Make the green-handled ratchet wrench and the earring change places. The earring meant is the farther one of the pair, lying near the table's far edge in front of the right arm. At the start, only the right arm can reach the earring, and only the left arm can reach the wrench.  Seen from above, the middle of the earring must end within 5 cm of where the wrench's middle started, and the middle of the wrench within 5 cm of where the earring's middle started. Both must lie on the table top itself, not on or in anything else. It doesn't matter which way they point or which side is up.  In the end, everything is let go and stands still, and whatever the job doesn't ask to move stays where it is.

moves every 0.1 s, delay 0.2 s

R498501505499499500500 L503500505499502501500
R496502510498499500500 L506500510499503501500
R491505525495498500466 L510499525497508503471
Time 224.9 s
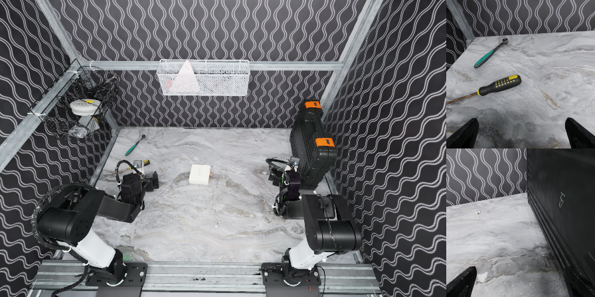C550 R573693381524533592596506473093 L415696381489538592599506510093

R485506539493496500466 L513497539495513504471
R479508554490494500464 L507496553493519506473
R476513560487493500482 L498499559491522508489
R474518563484493500491 L484505559488525509494
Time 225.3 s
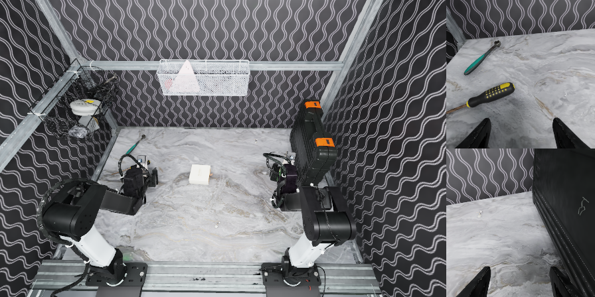C550 R570694392521537591597505476055 L418695391496540592600508501062

R472522562482492500500 L477510557486528510500
R471525560481492499500 L470514551487527509500
R472527558480492499500 L466516546487526508500
R472528556481493499500 L463523537489522506500
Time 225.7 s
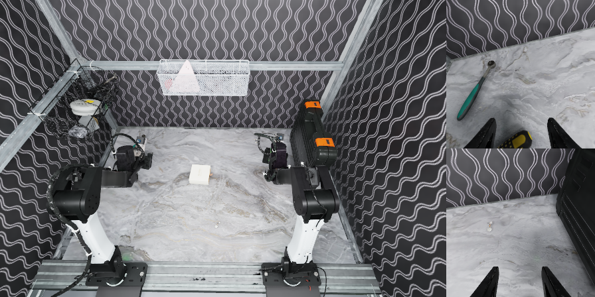C550 R562696415515547587598503482047 L408694413509547588597516482056

R472530555482493499500 L459525532490519504500
R475530546484494499500 L460526523492515502500
R477529539486495498500 L462523519494512501500
R483525523488497498500 L475517512496510500500
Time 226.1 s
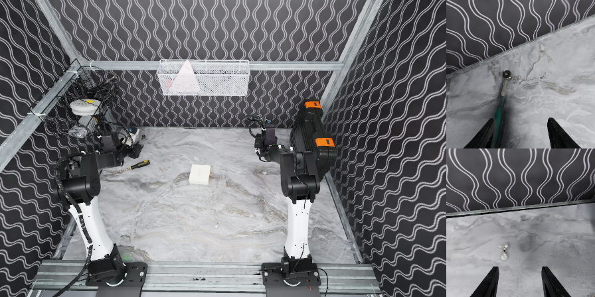C550 R554701438509556582599502488047 L392700427518555582593518467056

R488520514491498498500 L486511508497509500500
R493515503493498499500 L497506503498507499500
R496511500495499499500 L502502501499506499500
R497508499496499499500 L502501500500504499500
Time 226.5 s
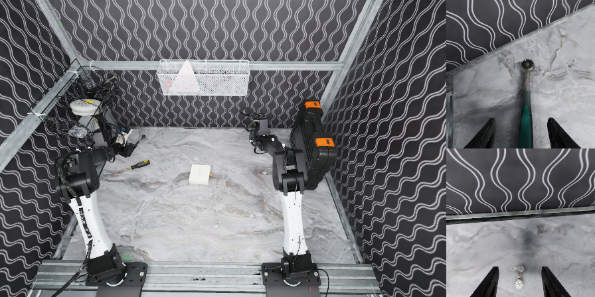C550 R550706445507562578600500490047 L384705431522558578590518461056

R497506500 L501500501500503499500
R497505501
R497505501 L499499502
R498504501 L499499502
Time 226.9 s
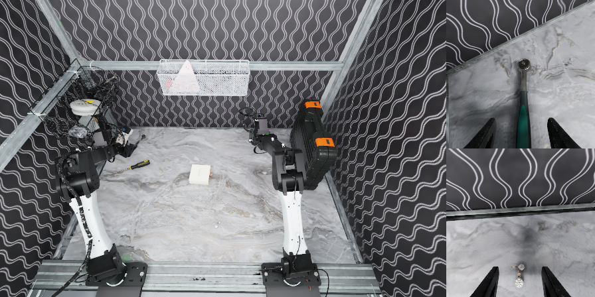C550 R550707445508564577600500490047 L385705430524559577590517459056

R498503500
hold
hold
hold
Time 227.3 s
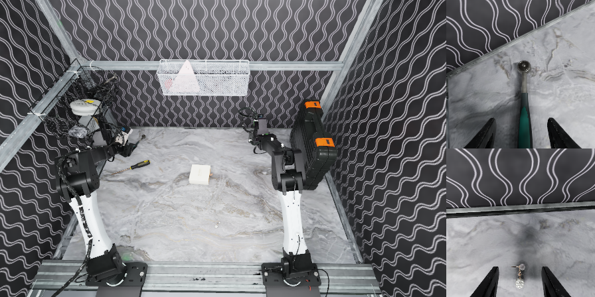C550 R550708444507565576600499491047 L385705430526558577589516458056

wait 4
R500501500 L500500502500499500500
R500504501 L500501504500497500500
R500508501 L500503506500496500495
R499513502 L500505508500494500495
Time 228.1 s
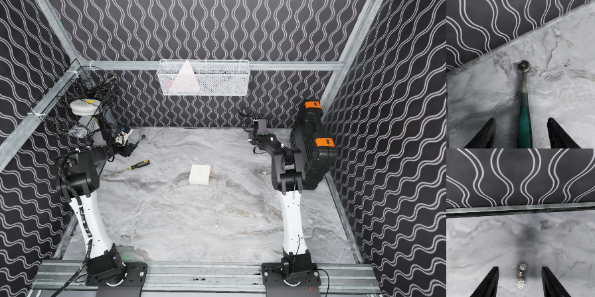C550 R549708445507565576600499491047 L385705431526558577589516458056

R499515503 L500509509500494501500
R499516504 L499512509501494501500
R499513504 L501513508502495501500
R499510503 L502513506502496501500
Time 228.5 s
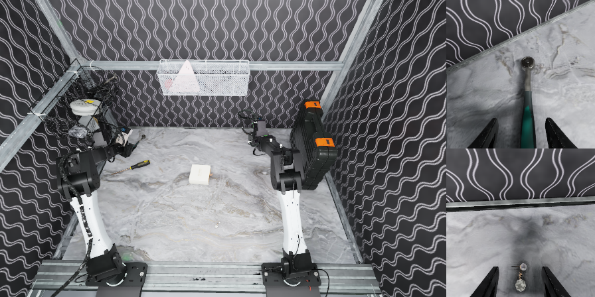C550 R549714444507566574600499491047 L383708432523559577591516461052

R499506503503500501495 L503511505502497501495
R499506502503500501495 L503510503501498500495
R499507501502500500495 L503510502501498500492
R500510499 L504510501500498500492
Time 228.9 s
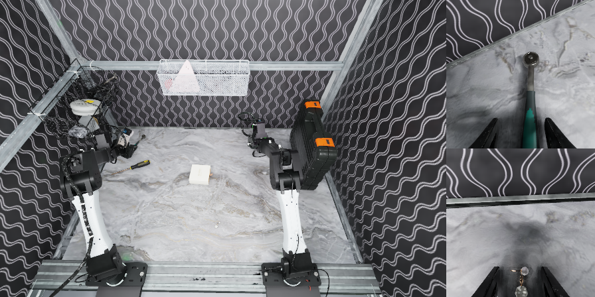C550 R549716446507565576600499491042 L383711433521558579591517463047

R500511498 L504508501500498500493
R500510497 L504506500
R500508497500500500495 L504505500500498500492
R500506497500500500495 L504505500500498500495
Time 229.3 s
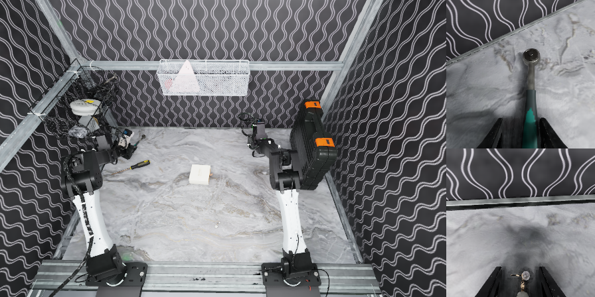C550 R549717446507564576600499491040 L383713433521558579591517463039

R500506497500500500492 L504505500500498500492
R500506497499500500492 L504506499499498500492
R500505497499500500492 L504506499499499500492
R501505497499500500492 L501505499499499500492
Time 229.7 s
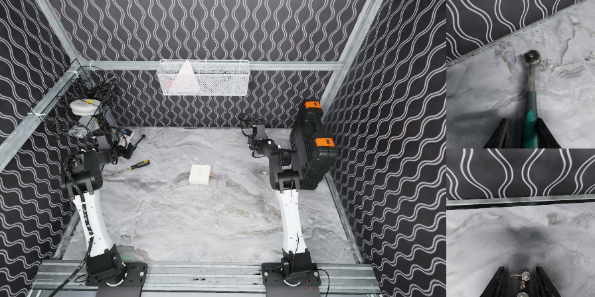C550 R549717446507564577600500491031 L383713434521557579592517463028

R501505497499501500492 L500504498499499500492
R501505496498501500492 L500503498499499500492
R501505496497500500492 L499503498499499500492
R502505496497501500492 L499503498499500500492
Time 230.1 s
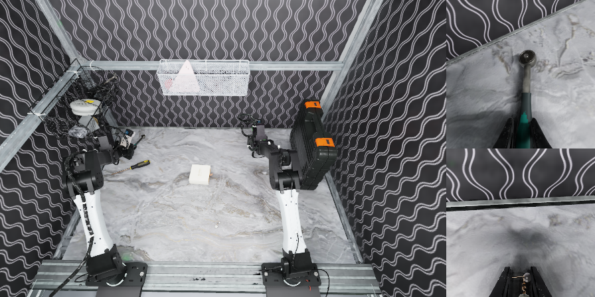C550 R549717447507563578600500491020 L384713434520557579592517464018

R503505496497501500492 L499503498499500500495
R503505496497501500495 L499503498499500500495
R503505496497501500495 L499503498499500500506
R502502496497501500506 L500500498
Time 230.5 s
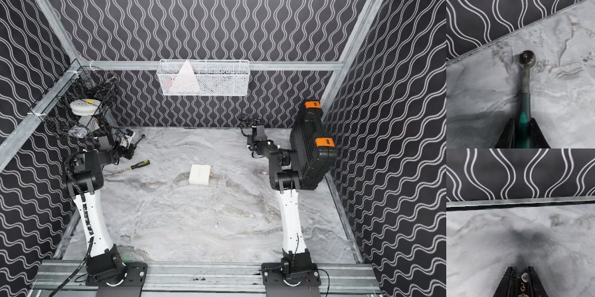C550 R548717447507563578600500492018 L384713434520557580592517464018

R502499496 L501498498
R502491496 L503491498
R503483496 L505484498
R503475496 L507478498
R502467497 L510471498
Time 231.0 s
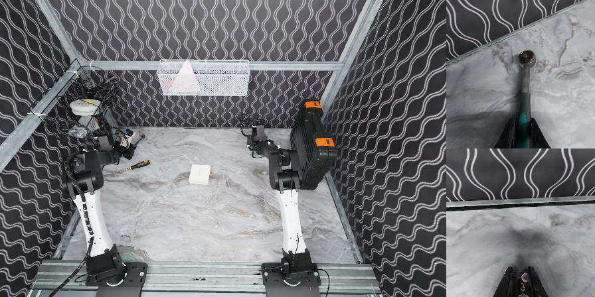C550 R548717446507563577600500492018 L384713434520557580592517464018

R502466499 L510469498
R501464502 L509467499
R501463506505500500500 L508467501
R501463508507500500500 L507467502504501500500
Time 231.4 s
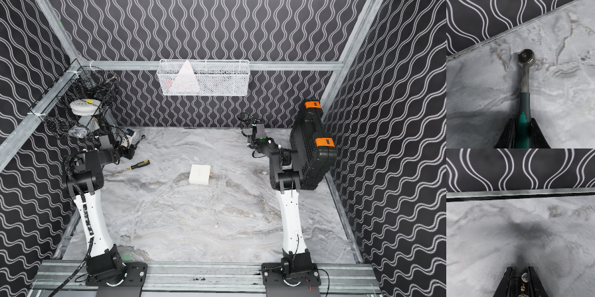C550 R549717443507569572600498492018 L385714433519561577592516465018

R501463509508500501500 L506467503505502500500
R501463510508500501500 L505466504505502500500
R500463510508500501500 L505466505505502500500
R500463510508500501500 L505466505505502500500
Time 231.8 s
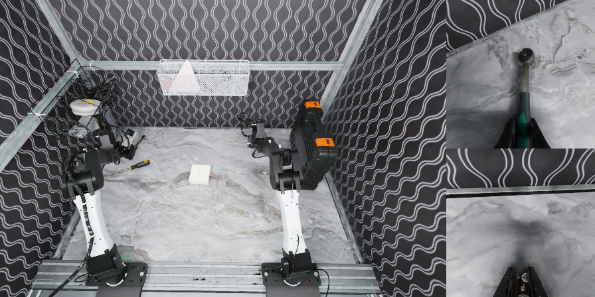C550 R549717443507570571600498492018 L385714432519562577593515465018

R499464511508500501500 L504467506506502501500
R499467512509500501500 L503470507507502501500
R499475511507500501500 L501479507506502500500
R499486508505500500500 L500491505503501500500
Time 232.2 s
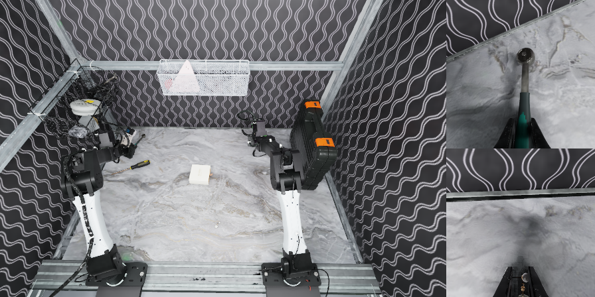C550 R549712443507568573600499492018 L386708432519561577592516465018

R499494506503500500500 L500498504
R499500503 L499499503
R500501502 L499499503
R501501502 L499499503
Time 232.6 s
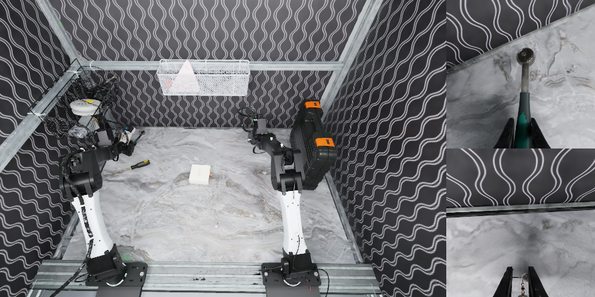C550 R549708445507565575600499492018 L387706432520559578592516464018

R501502501 L499500503
R500503500 L499500503
R500505499 L499503501
R501505499 L500505500
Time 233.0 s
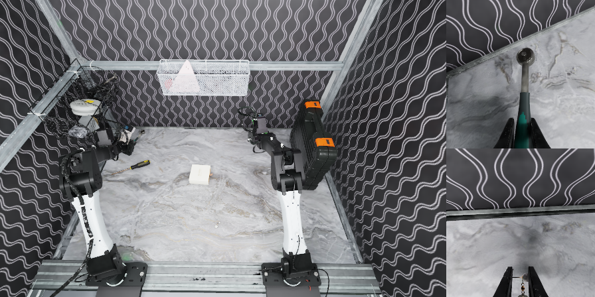C550 R549707445507564576600500492018 L387704433520558579592517464018

R501505499 L500506499
R500505499 L500506499
R500505499 L500506499
R500504498499498500500 L506505495499502500500
R499503496499496500500 L512504492499504500500
R495501491499491500500 L530501482499510500500
R492500486499486500500 L547499472499515500500
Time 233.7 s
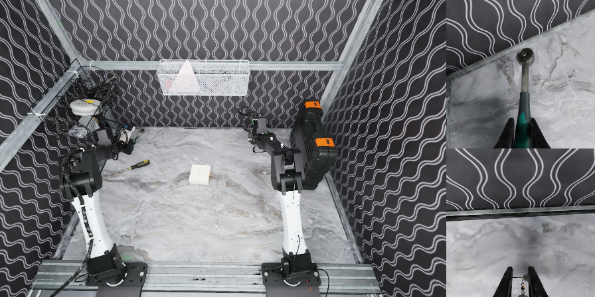C550 R549707446507564576600499492018 L387704434520557579592518464018

R489494480499479500500 L565489463500521500500
R486481479502473501500 L574473462503525501500
R482471479504468502500 L577465462506527502500
R479469478505465502500 L577468460506527502500
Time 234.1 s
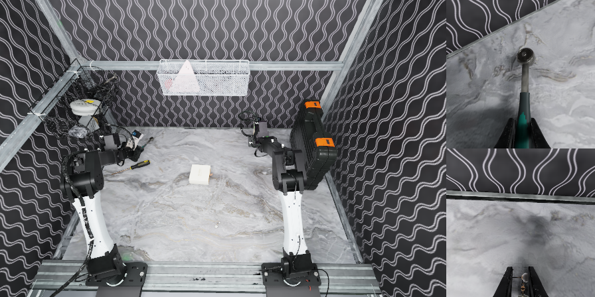C550 R547711440496568573600498507018 L404708423534561571585513449018

R476474476504463502500 L576480456504527501500
R475482471502462501500 L576489453502527501500
R474489468500461501500 L575494452501527501500
R474495463498461501500 L575495451501527501500
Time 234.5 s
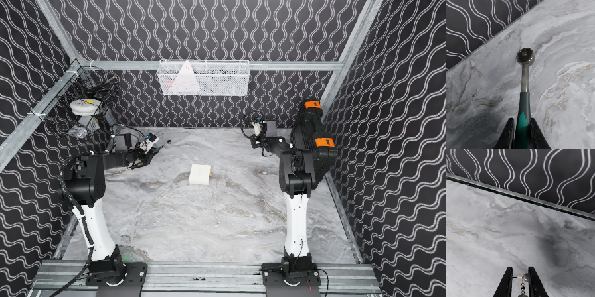C550 R543703435473564572593497537018 L428701411552559563568516429018

R475497460497461502500 L574494450501527500500
R475496459497461502500 L573495448501527500500
R475493460498461502500 L572496447500526500500
R475491461499461503500 L571497447499526500500
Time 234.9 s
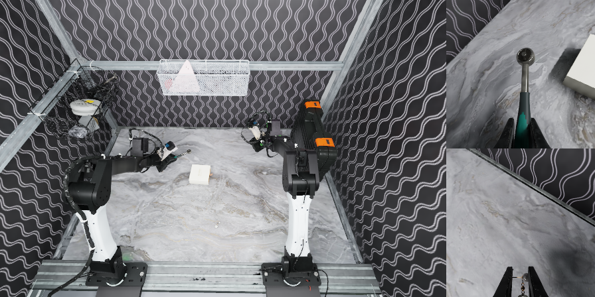C550 R538704427452566558575497566018 L453700398567558547546517413018

R476496459497461503500 L570497447499526500500
R477504456495461503500 L569497447499526500500
R478514453492461503500 L568496448499526501500
R479521448489461503500 L569495450499526501500
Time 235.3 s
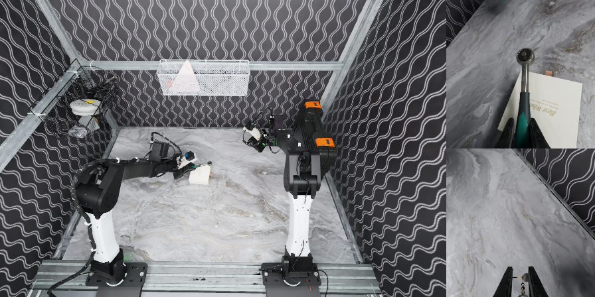C550 R533696422436564542547489588018 L477700382577557527521517404018

R479522444487463503500 L568496453499524500500
R478518441487464503500 L566503453497523501500
R477517437487466503500 L560514453495518502500
R473517435487468504500 L557518455495515503500
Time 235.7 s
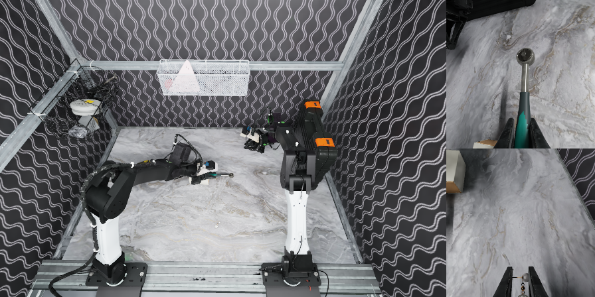C550 R529700415428567519514488598018 L502696368583555509496522402018

R471520433486472504500 L553518458495510503500
R471521437487476505500 L553516464496506503500
R477523446487483505500 L551515469497503503500
R482523453488487504500 L551515472498501503500
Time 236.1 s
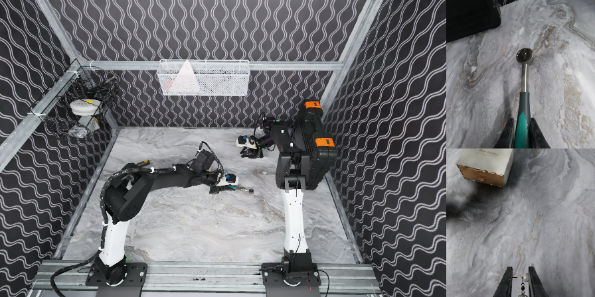C550 R523704402427569497485489598018 L521699353583556493479519404018

R488517465490492504500 L543517478498500503500
R491513475492495504500 L535520484499499503500
R493510482493498504500 L520525493499498503500
R494510484492499504500 L509528499499497503500
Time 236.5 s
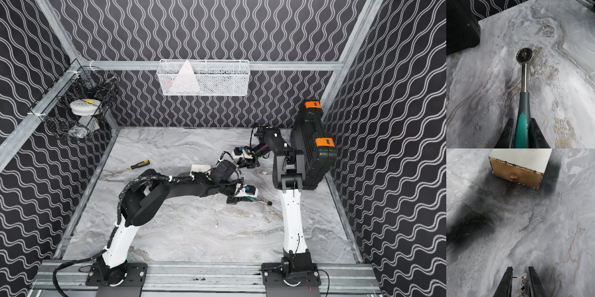C550 R520712394428568486475493597018 L538703343582556487473518405018

R493510484491499504500 L501526503499496503500
R494510483491500504500 L498523505500497502500
R494511482490500504500 L498518504
R494511481489500504500 L497517503
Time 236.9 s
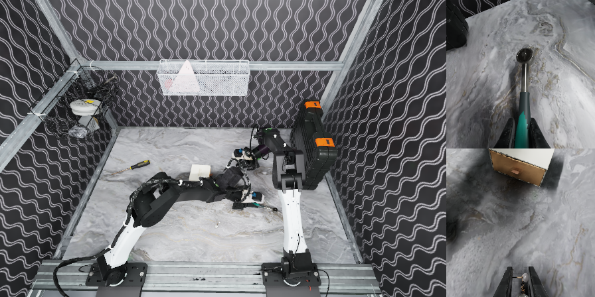C550 R520713395428568488474490596018 L541709341581557488474517405018

R494508482489500504500 L496516502499498502500
R494507482489500504500 L495515501499498503500
R494507481488500503500 L495514500499498503500
R494507481488500503500 L494513500499498503500
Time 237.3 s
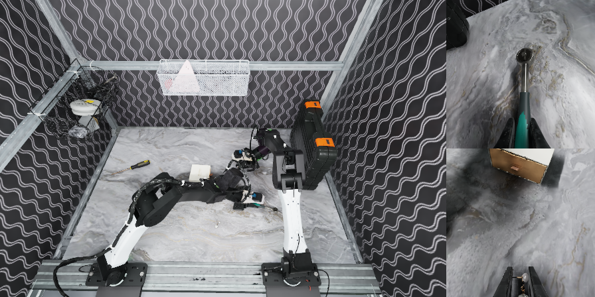C550 R520714395428568488474490596018 L542710342582556488474518405018

R494507481488500503500 L494513500499498503500
R494507481488500503500 L493514500498498504500
R495505483490500503500 L494514499498498504500
R497502488493500502500 L494513499498499503500
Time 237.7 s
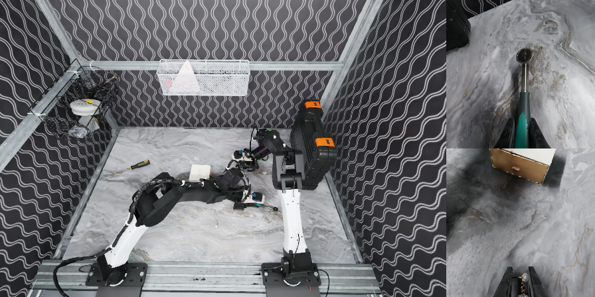C550 R519716393427567485474493596018 L542710342582556489475519405018

R499499493496500501500 L495509499
R500498498 L497504499
hold
L500498501
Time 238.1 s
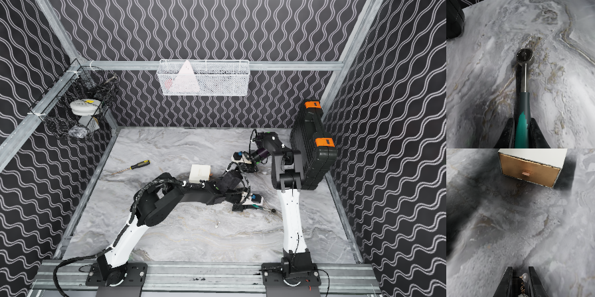C550 R518716390426564481474499597018 L541714342581558489475517405018

R500500502
R500500502
R500500502
R500500502
R500500502
R500500502
R500500502
R500500502
R500500502
R500500502
R500500502501500500528 L500498501500500500538
R501500501501500500528 L500498501500500500538
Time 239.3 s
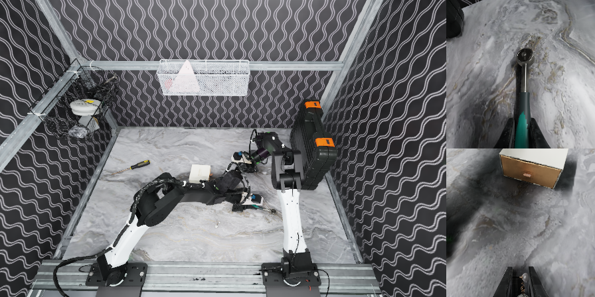C550 R518716389426564480474499597018 L541714342581558489475517405018

R501499501501500500520 L500495500500500500528
R501497501 L500494496500501501509
R501491500 L500488494
R501486500 L500480494
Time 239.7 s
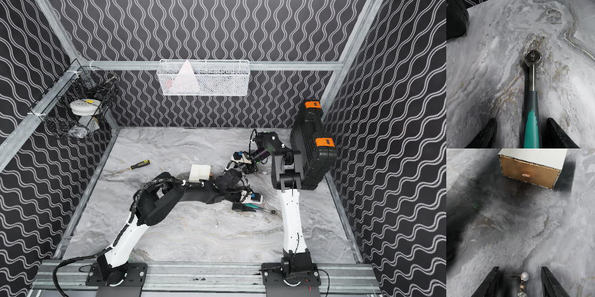C550 R518716390426564481474499597045 L541713343581557490476517404055

R501477499 L497471496500500501500
R502470498 L495462498
R509466492499503499500 L482460507500497500500
R517464487500504499500 L469464514499494501500
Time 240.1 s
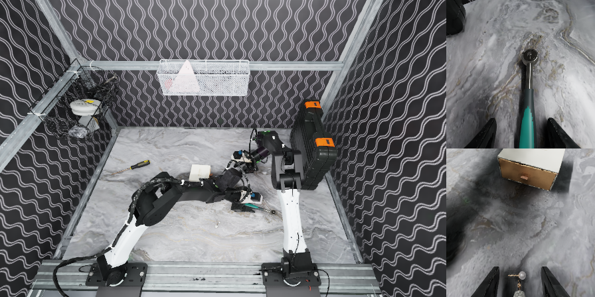C550 R518714390426564481474499597045 L539711342580560489476514404055

R533464477500509498506 L447475523497490504495
R546466472501512498506 L432487527495488507495
R557472466503517496508 L429494532493486509492
R559479464505520495505 L434495536492484510494
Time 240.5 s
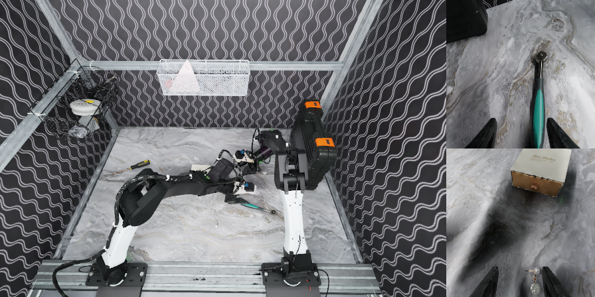C550 R524707382425564482479503598051 L527701351579561496486513402052

R550487456505522494500 L450497542491482511500
R541491454506523493500 L463500546490480512500
R524498452506523493500 L492502552491480512500
R512503453506522493500 L512513553491480512500
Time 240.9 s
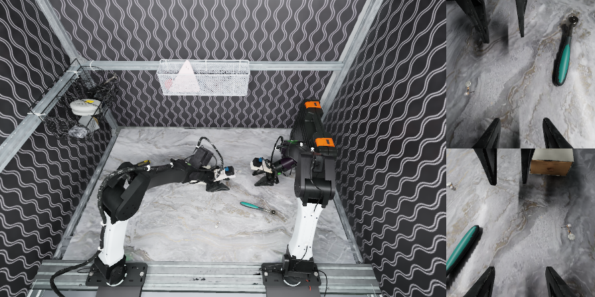C550 R540704366425566497500504600055 L509699367573568506505504400046

R499508460505519494500 L526530542489484512500
R493511469505517495500 L530539531489486512500
R493509484505513496500 L527534516491491510500
R493507492505509497500 L522525506493494508500
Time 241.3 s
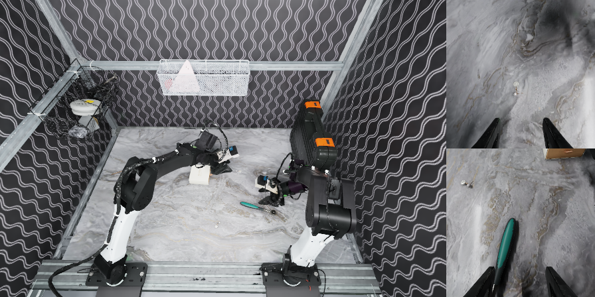C550 R540706347429569511518503598055 L516700388567572516522501403046

R498502503505507497500 L510517498495496507500
R501499505504505498500 L503512498496497505500
R503498505503504498500 L499511496497498504500
R503497503503503498500 L500512496498499504500
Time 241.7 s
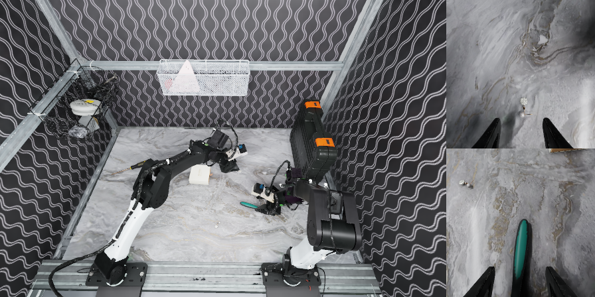C550 R538708345430570516523501597055 L522703390564576515527497404046

R503497502503503498500 L500513497499499504500
R503497501502503498500 L501512497499500503500
R502498500502502498500 L501510497
L502507497
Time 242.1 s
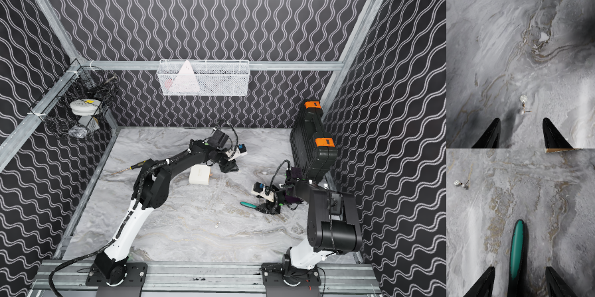C550 R538708345431570518525499597055 L521704390562577515528497404046

L503502498
L502499499
L501498501
hold
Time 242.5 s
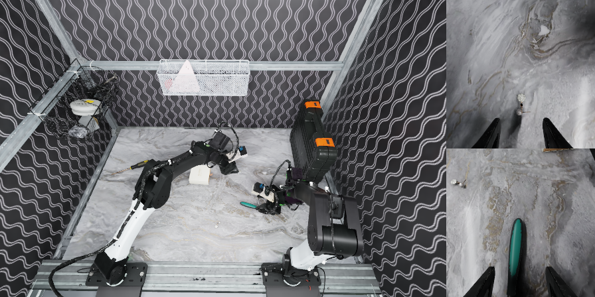C550 R539708345432571520526498596055 L522706389561578514527496404046

hold
hold
hold
hold
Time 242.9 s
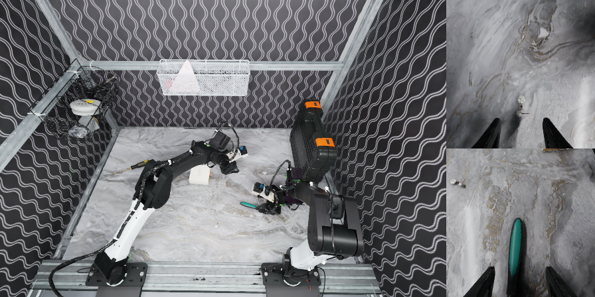C550 R539708345433571520526498596055 L522706389561578515527496404046

R499500499500501501500 L500503500
R498500498500502501500 L501504499
R496501497500504501495 L502510498
R495502498500506501495 L503514498
R496507500500506500492 L503519498
R498512503500505500495 L503524496
R500516505501504500495 L502525495
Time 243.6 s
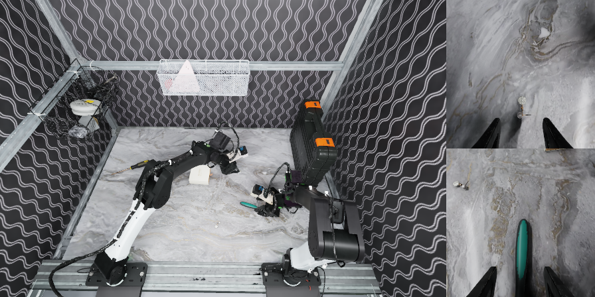C550 R537709343433571521530499596049 L522707390562577515527497404046

R501519506 L502522496
R501519505500502500492 L502517498
R501517505500501500493 L502513499
R501512505501501500492 L501512498500499500495
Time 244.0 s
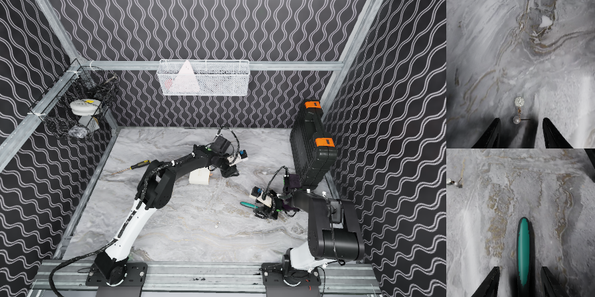C550 R537713343433571523532499595042 L523713389561578514527496404046

R501511504500500500494 L500512497500499500495
R501509502 L500512497
R500508502 L500510497
R500505501500500500492 L501507497500500500495
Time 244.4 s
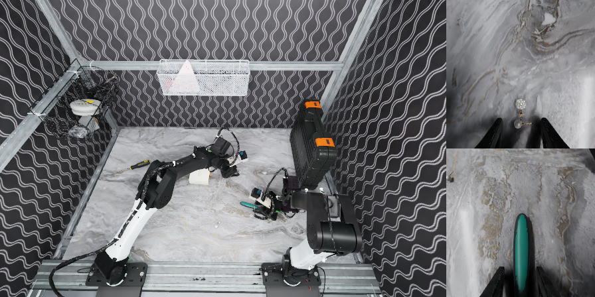C550 R537716344433571524533499595034 L523715389561578515527497404042

R500505501500500500495 L501507497499500501495
R500505500499500500492 L500508496499500501492
R500504500499500500492 L500508496499500501492
R500504500499500500492 L500507496499500501492
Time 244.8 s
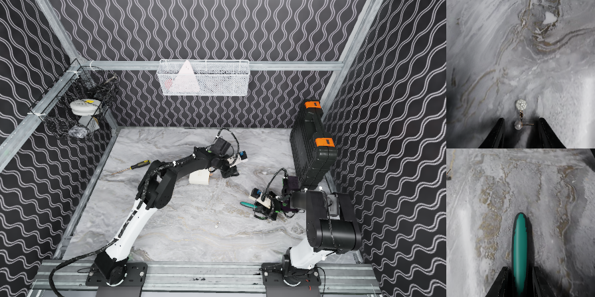C550 R537716344433570525533498595026 L523715389561577516528497404036

R500502500499500500492 L500507495498500501492
R500501500500500500492 L500507495498500501492
R501501501500500499492 L500507495498500501492
R501501501500500499493 L499506495498500501492
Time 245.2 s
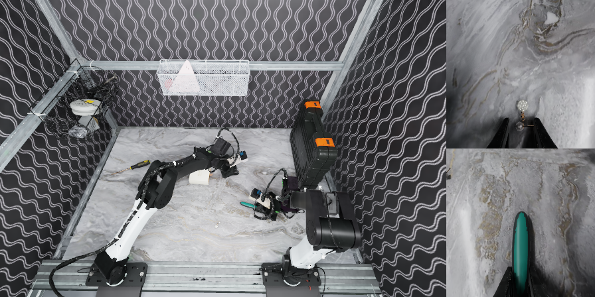C550 R537717344433570524533499595017 L523715390562577516528498404024

R501501501500500499495 L499507495498501501492
R501501501500500499495 L499507494498501501492
R501501501500500499506 L499506494498501501492
L499506494498501501495
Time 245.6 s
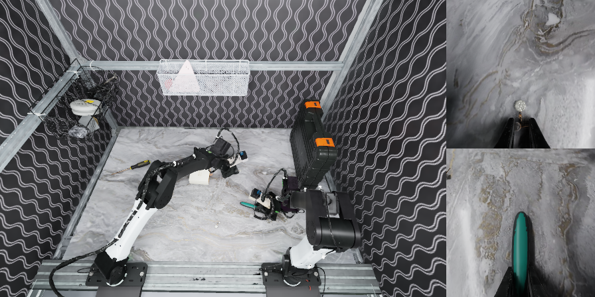C550 R537717344433570524533499595016 L523715390562577517528498404018

L499506494498501501495
R501499501 L499504494498501501506
R501496501 L499501494
R501489501 L499493494
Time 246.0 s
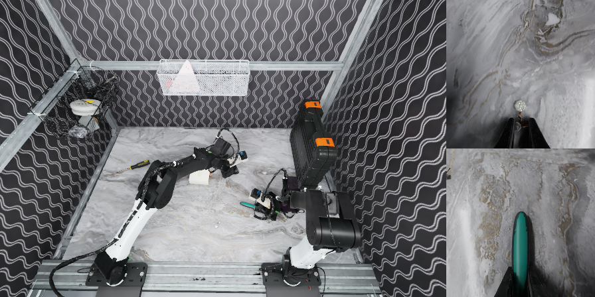C550 R537717344433570524533499595016 L523715390562577517528498404018

R501482500 L498485494
R501475501 L498478494
R500468501 L498470494
R499471502 L499467494
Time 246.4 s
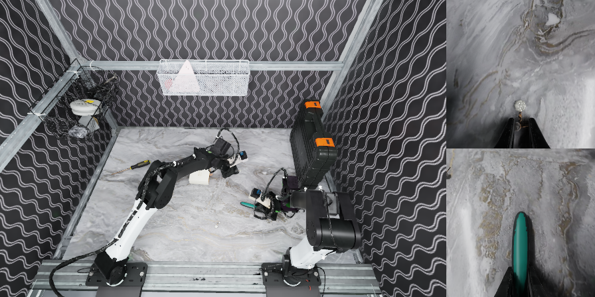C550 R537716343435572523533500594016 L523715390562577517528498404018

R498476501 L500465497
R498483499 L500465500
R498486499 L501465504502500497500
R498486502 L502465505503500497500
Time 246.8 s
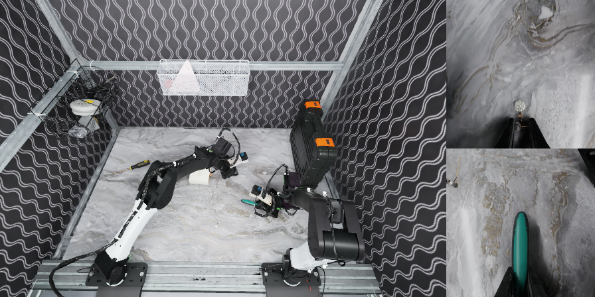C550 R538711343435572523533499594016 L522715387559580513528495404018

R498486504503500502500 L502465505503500497500
R498486505504500502500 L503465507504500496500
R498487505503500502500 L503465508505500496500
R498492502 L503466509505500495500
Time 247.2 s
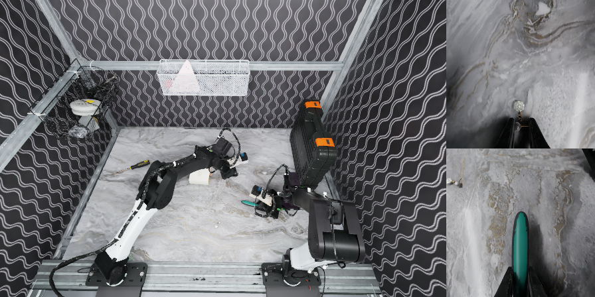C550 R538710343435573523533499594016 L522715386557581511528494404018

R498496500 L503469508505500495500
R497498499 L503475507504500496500
R498499499 L503486504503500497500
R498499500 L501498501
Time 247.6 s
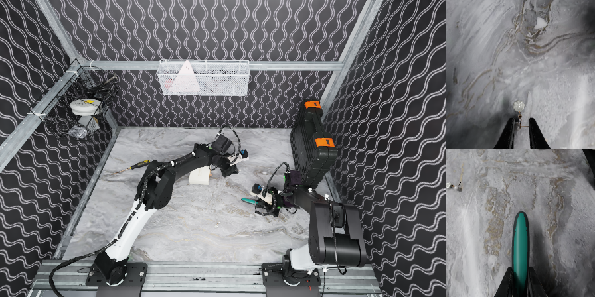C550 R538708344435572524533499594016 L523707387560579514528496404018

L499507499
L499509499
L499508498
L499507499
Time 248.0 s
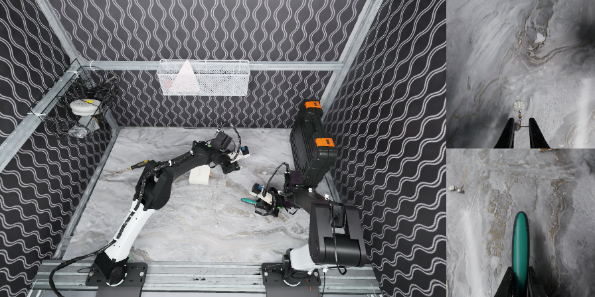C550 R537708344434571524533499594016 L524705388561577515527497404018

L499507499
L499504500
L500504500
L500503499
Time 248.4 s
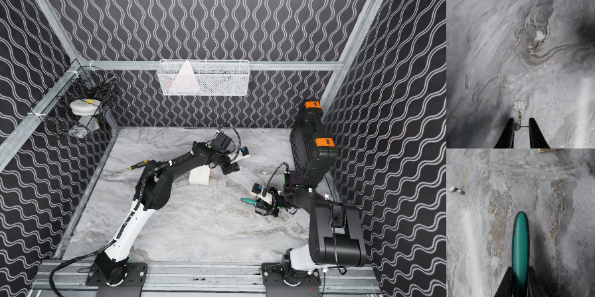C550 R537708344434571524533499594016 L524705388561578515527497404018

L500503499
L499503500
R501498504500501500500 L493500502499498501500
R501496507500502500500 L487497503499496501500
R502489519500506500500 L470489508499489500500
R503482530501509500500 L455477516500482500500
R505475544500513500500 L439459527503475499500
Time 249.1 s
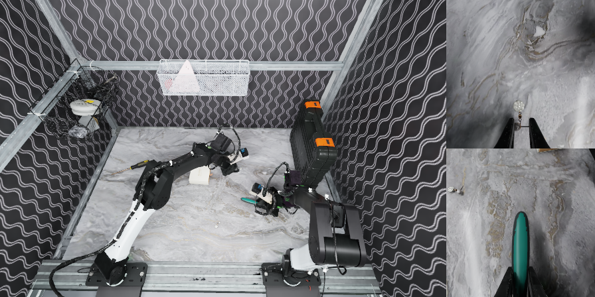C550 R537707345434571525534499594016 L521709386559579513529494404018

R508473552499516499500 L431447537507470498500
R510477559498520499500 L425452538507467498500
R511484561496522498500 L423463536505465499500
R512493564496524498500 L421478534503464500500
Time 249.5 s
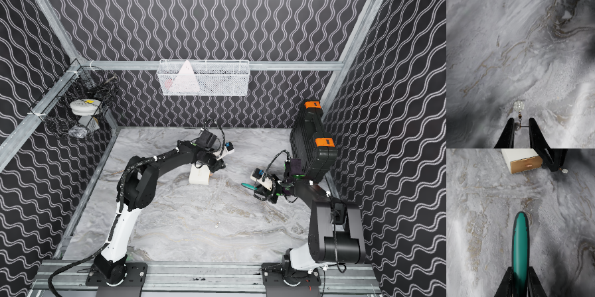C550 R537696361436568535545497589017 L501698393554579528552494415018

R514498569496525498500 L419489532502464501500
R515501574498526498500 L417494531502464501500
R516501577499527498500 L415493532503463501500
R516501578501527497500 L414489533504463501500
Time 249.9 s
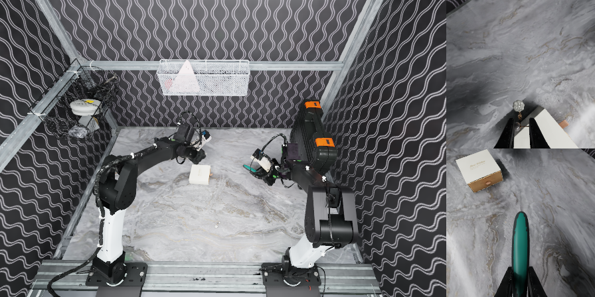C550 R539693379443570544562501578017 L476695402541580544578494438018

R517500579501527497500 L414487532504463501500
R518501579502528497500 L414487531504463501500
R518502578502528497500 L414489529504463502500
R518506575502526497500 L413491527503464502500
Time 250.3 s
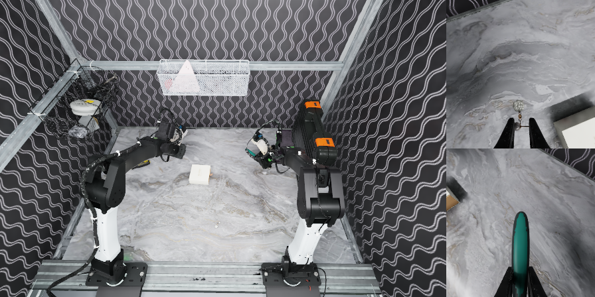C550 R541694402454571554578502563017 L450695412523579556595494469018

R518509572502523497500 L413491528503464502500
R518516567501519497500 L416496529503468502500
R518522561500517497500 L419506527501472503500
R517528554499513497500 L424523521498479503500
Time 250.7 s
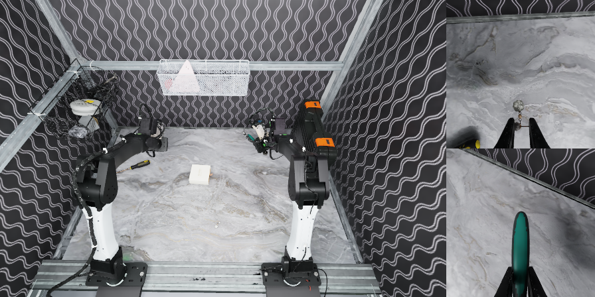C550 R543695424466570563589502547017 L424691422503577564600494502018

R516532549499511496500 L428532518497484503500
R515533540499509496500 L432533517497488503500
R514532534499508496500 L435530520499491503500
R513530523500507496500 L446526520500494503500
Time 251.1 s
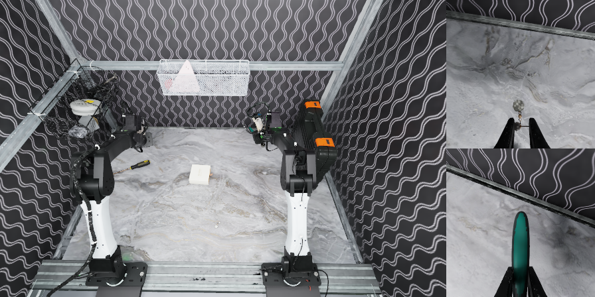C550 R545702440470570565592502539017 L401698427491578561598495521018

R513528517500506496500 L457526518501496503500
R512525511501505496500 L473526513500498503500
R512521511502504496500 L485526510
R512516511503504496500 L492523508
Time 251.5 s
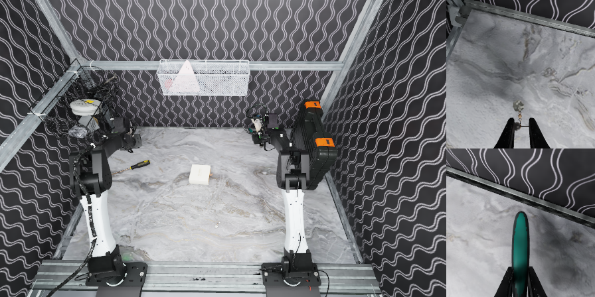C550 R545711443472572563593503537017 L386706431486579560596495528018

R512514512504504496500 L493520507
R512512512504504496500 L493517506
R512512511504504496500 L493517504
R512512510504504496500 L493518502
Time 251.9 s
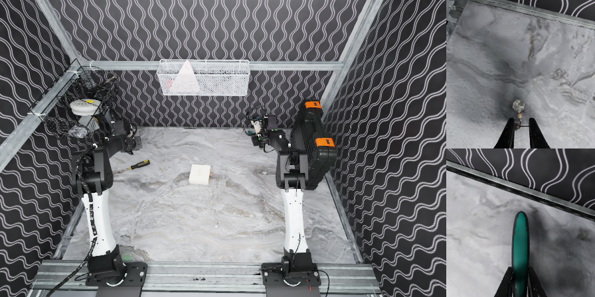C550 R545713443472572563593503537017 L386710433486578561596495528018

R512511510504504496500 L494518500
R512511509503504496500 L494517499
R512512508503504496500 L494517498498500502500
R512513507502504496500 L494517498498500502500
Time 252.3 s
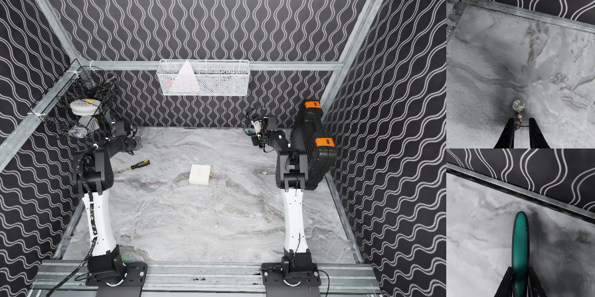C550 R545713444472571564593503537017 L386710434486577562596495527018

R512513507502504496500 L494517497497500502500
R511513505501504497500 L494515497497500502500
R508509503501503498500 L495510497
R504502502 L496503499
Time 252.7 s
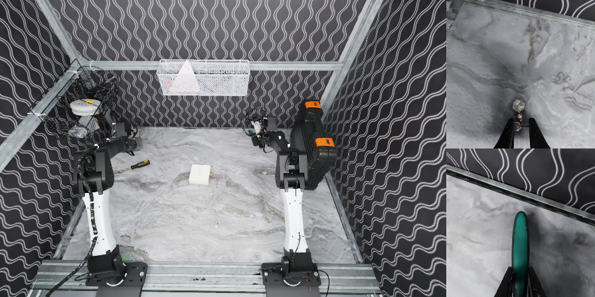C550 R547716445475571565593501536017 L386713434486578562596496527018

R502498502 L498499500
R501497501
R501498500
hold
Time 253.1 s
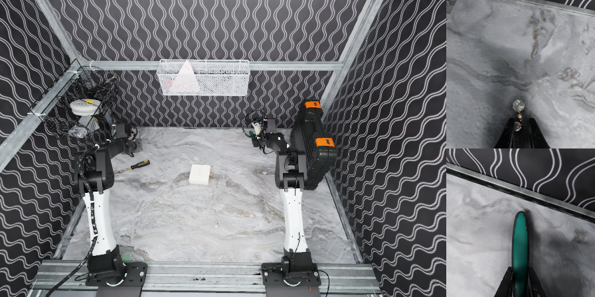C550 R547717446477571566594499534017 L385714433486578561596497526018

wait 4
R499498500
R499498500
R499498500
R499498500
R499498500
R499498500500499500540 L500499500500500500528
R499497500500499500540 L500499500500500500528
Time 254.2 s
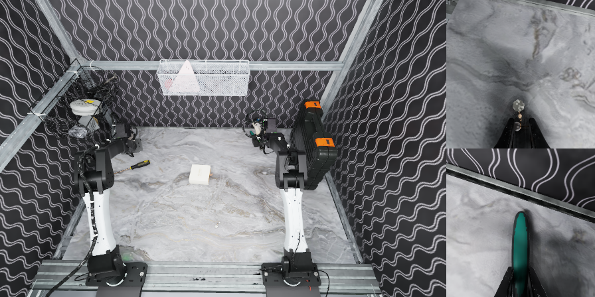C550 R548717446477571566594499534017 L385714433485578561596497527018

R499494500500499500529 L500496500500500500520
R499491500500500500509 L500493500
R500483500 L500484500
R500475500 L500476500
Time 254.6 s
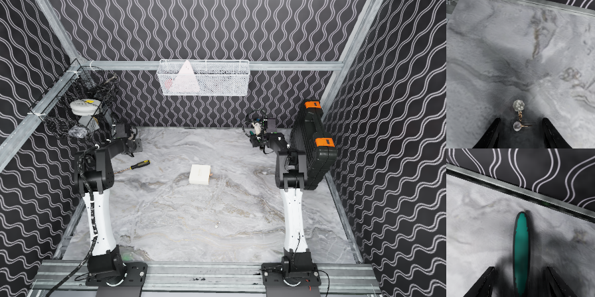C550 R548717446476571566594499534055 L385714433485578561596497527045

R501464496 L501465496
R502455492 L502454493
R506449482501500499505 L505444485503500500514
R509448474501500499505 L507437478504500500514
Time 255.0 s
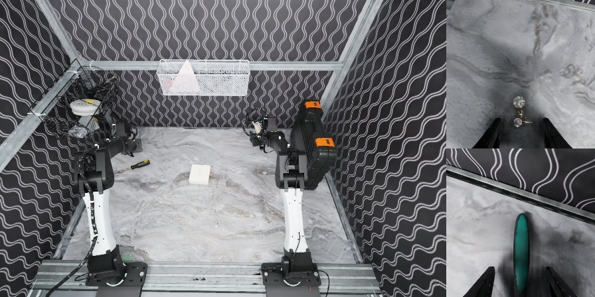C550 R548713445476572566594500534055 L385714431486580558596498527045

R510460472 L508445476504499500510
R510473476 L508458478
R506488484 L506476486
R502498488 L505488490
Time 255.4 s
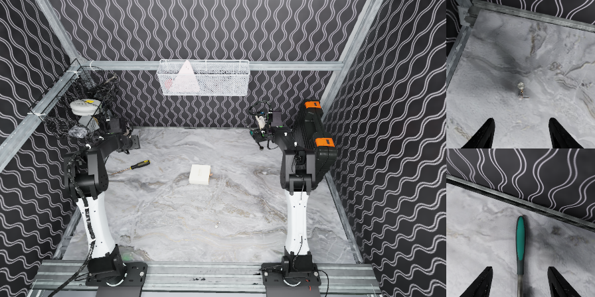C550 R551698439477570568594499533059 L386699426485578561596497527059

R499499493 L504489495
R499497494 L504488497
R499495495 L504487497
R499495495 L504487497
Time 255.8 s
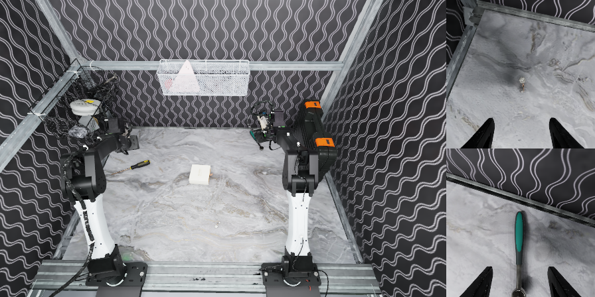C550 R551699438477571567595500533059 L386699424485578560596498527060

R499495495 L503487498
R499495496 L502487499
R499496498 L501491500
R500498499 L501497500
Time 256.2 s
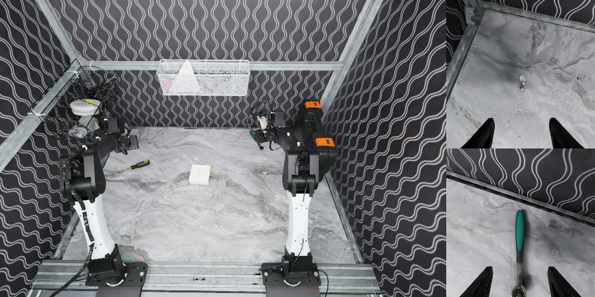C550 R551698437477571566594499534059 L386697424485578561596497528060

hold
L501503500
L501502500
L501502500
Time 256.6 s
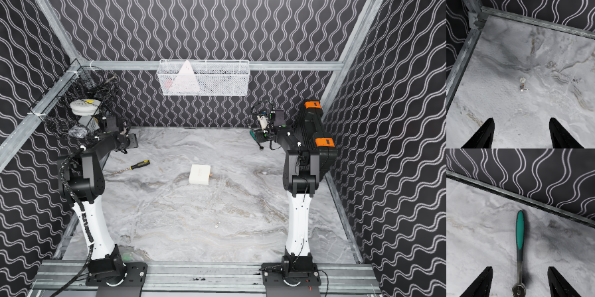C550 R551698436477571566594499534059 L386695423485578561596497528060

L501502500
L501502501
L501502501
L500502500
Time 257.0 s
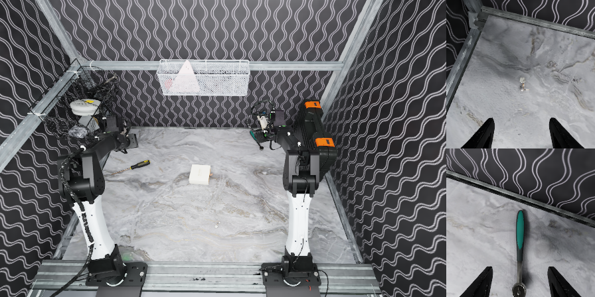C550 R551698436477571566594499534059 L386695423485578561596497528060

hold
hold
hold
hold
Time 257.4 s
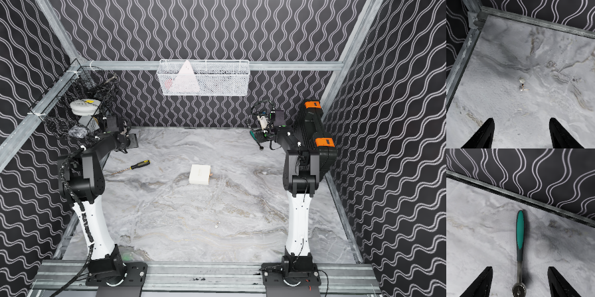C550 R551698436477571566594499534059 L386695423485578561596497528060

hold
hold
hold
hold
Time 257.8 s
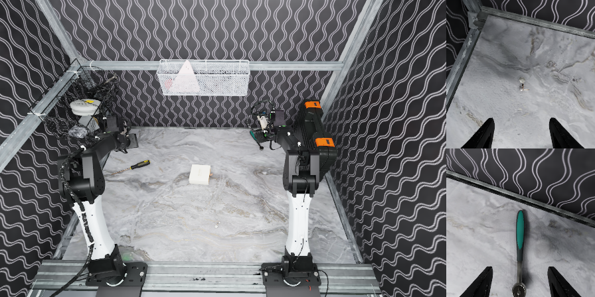C550 R551698436477571566594499534059 L386695423485578561596497528060

done
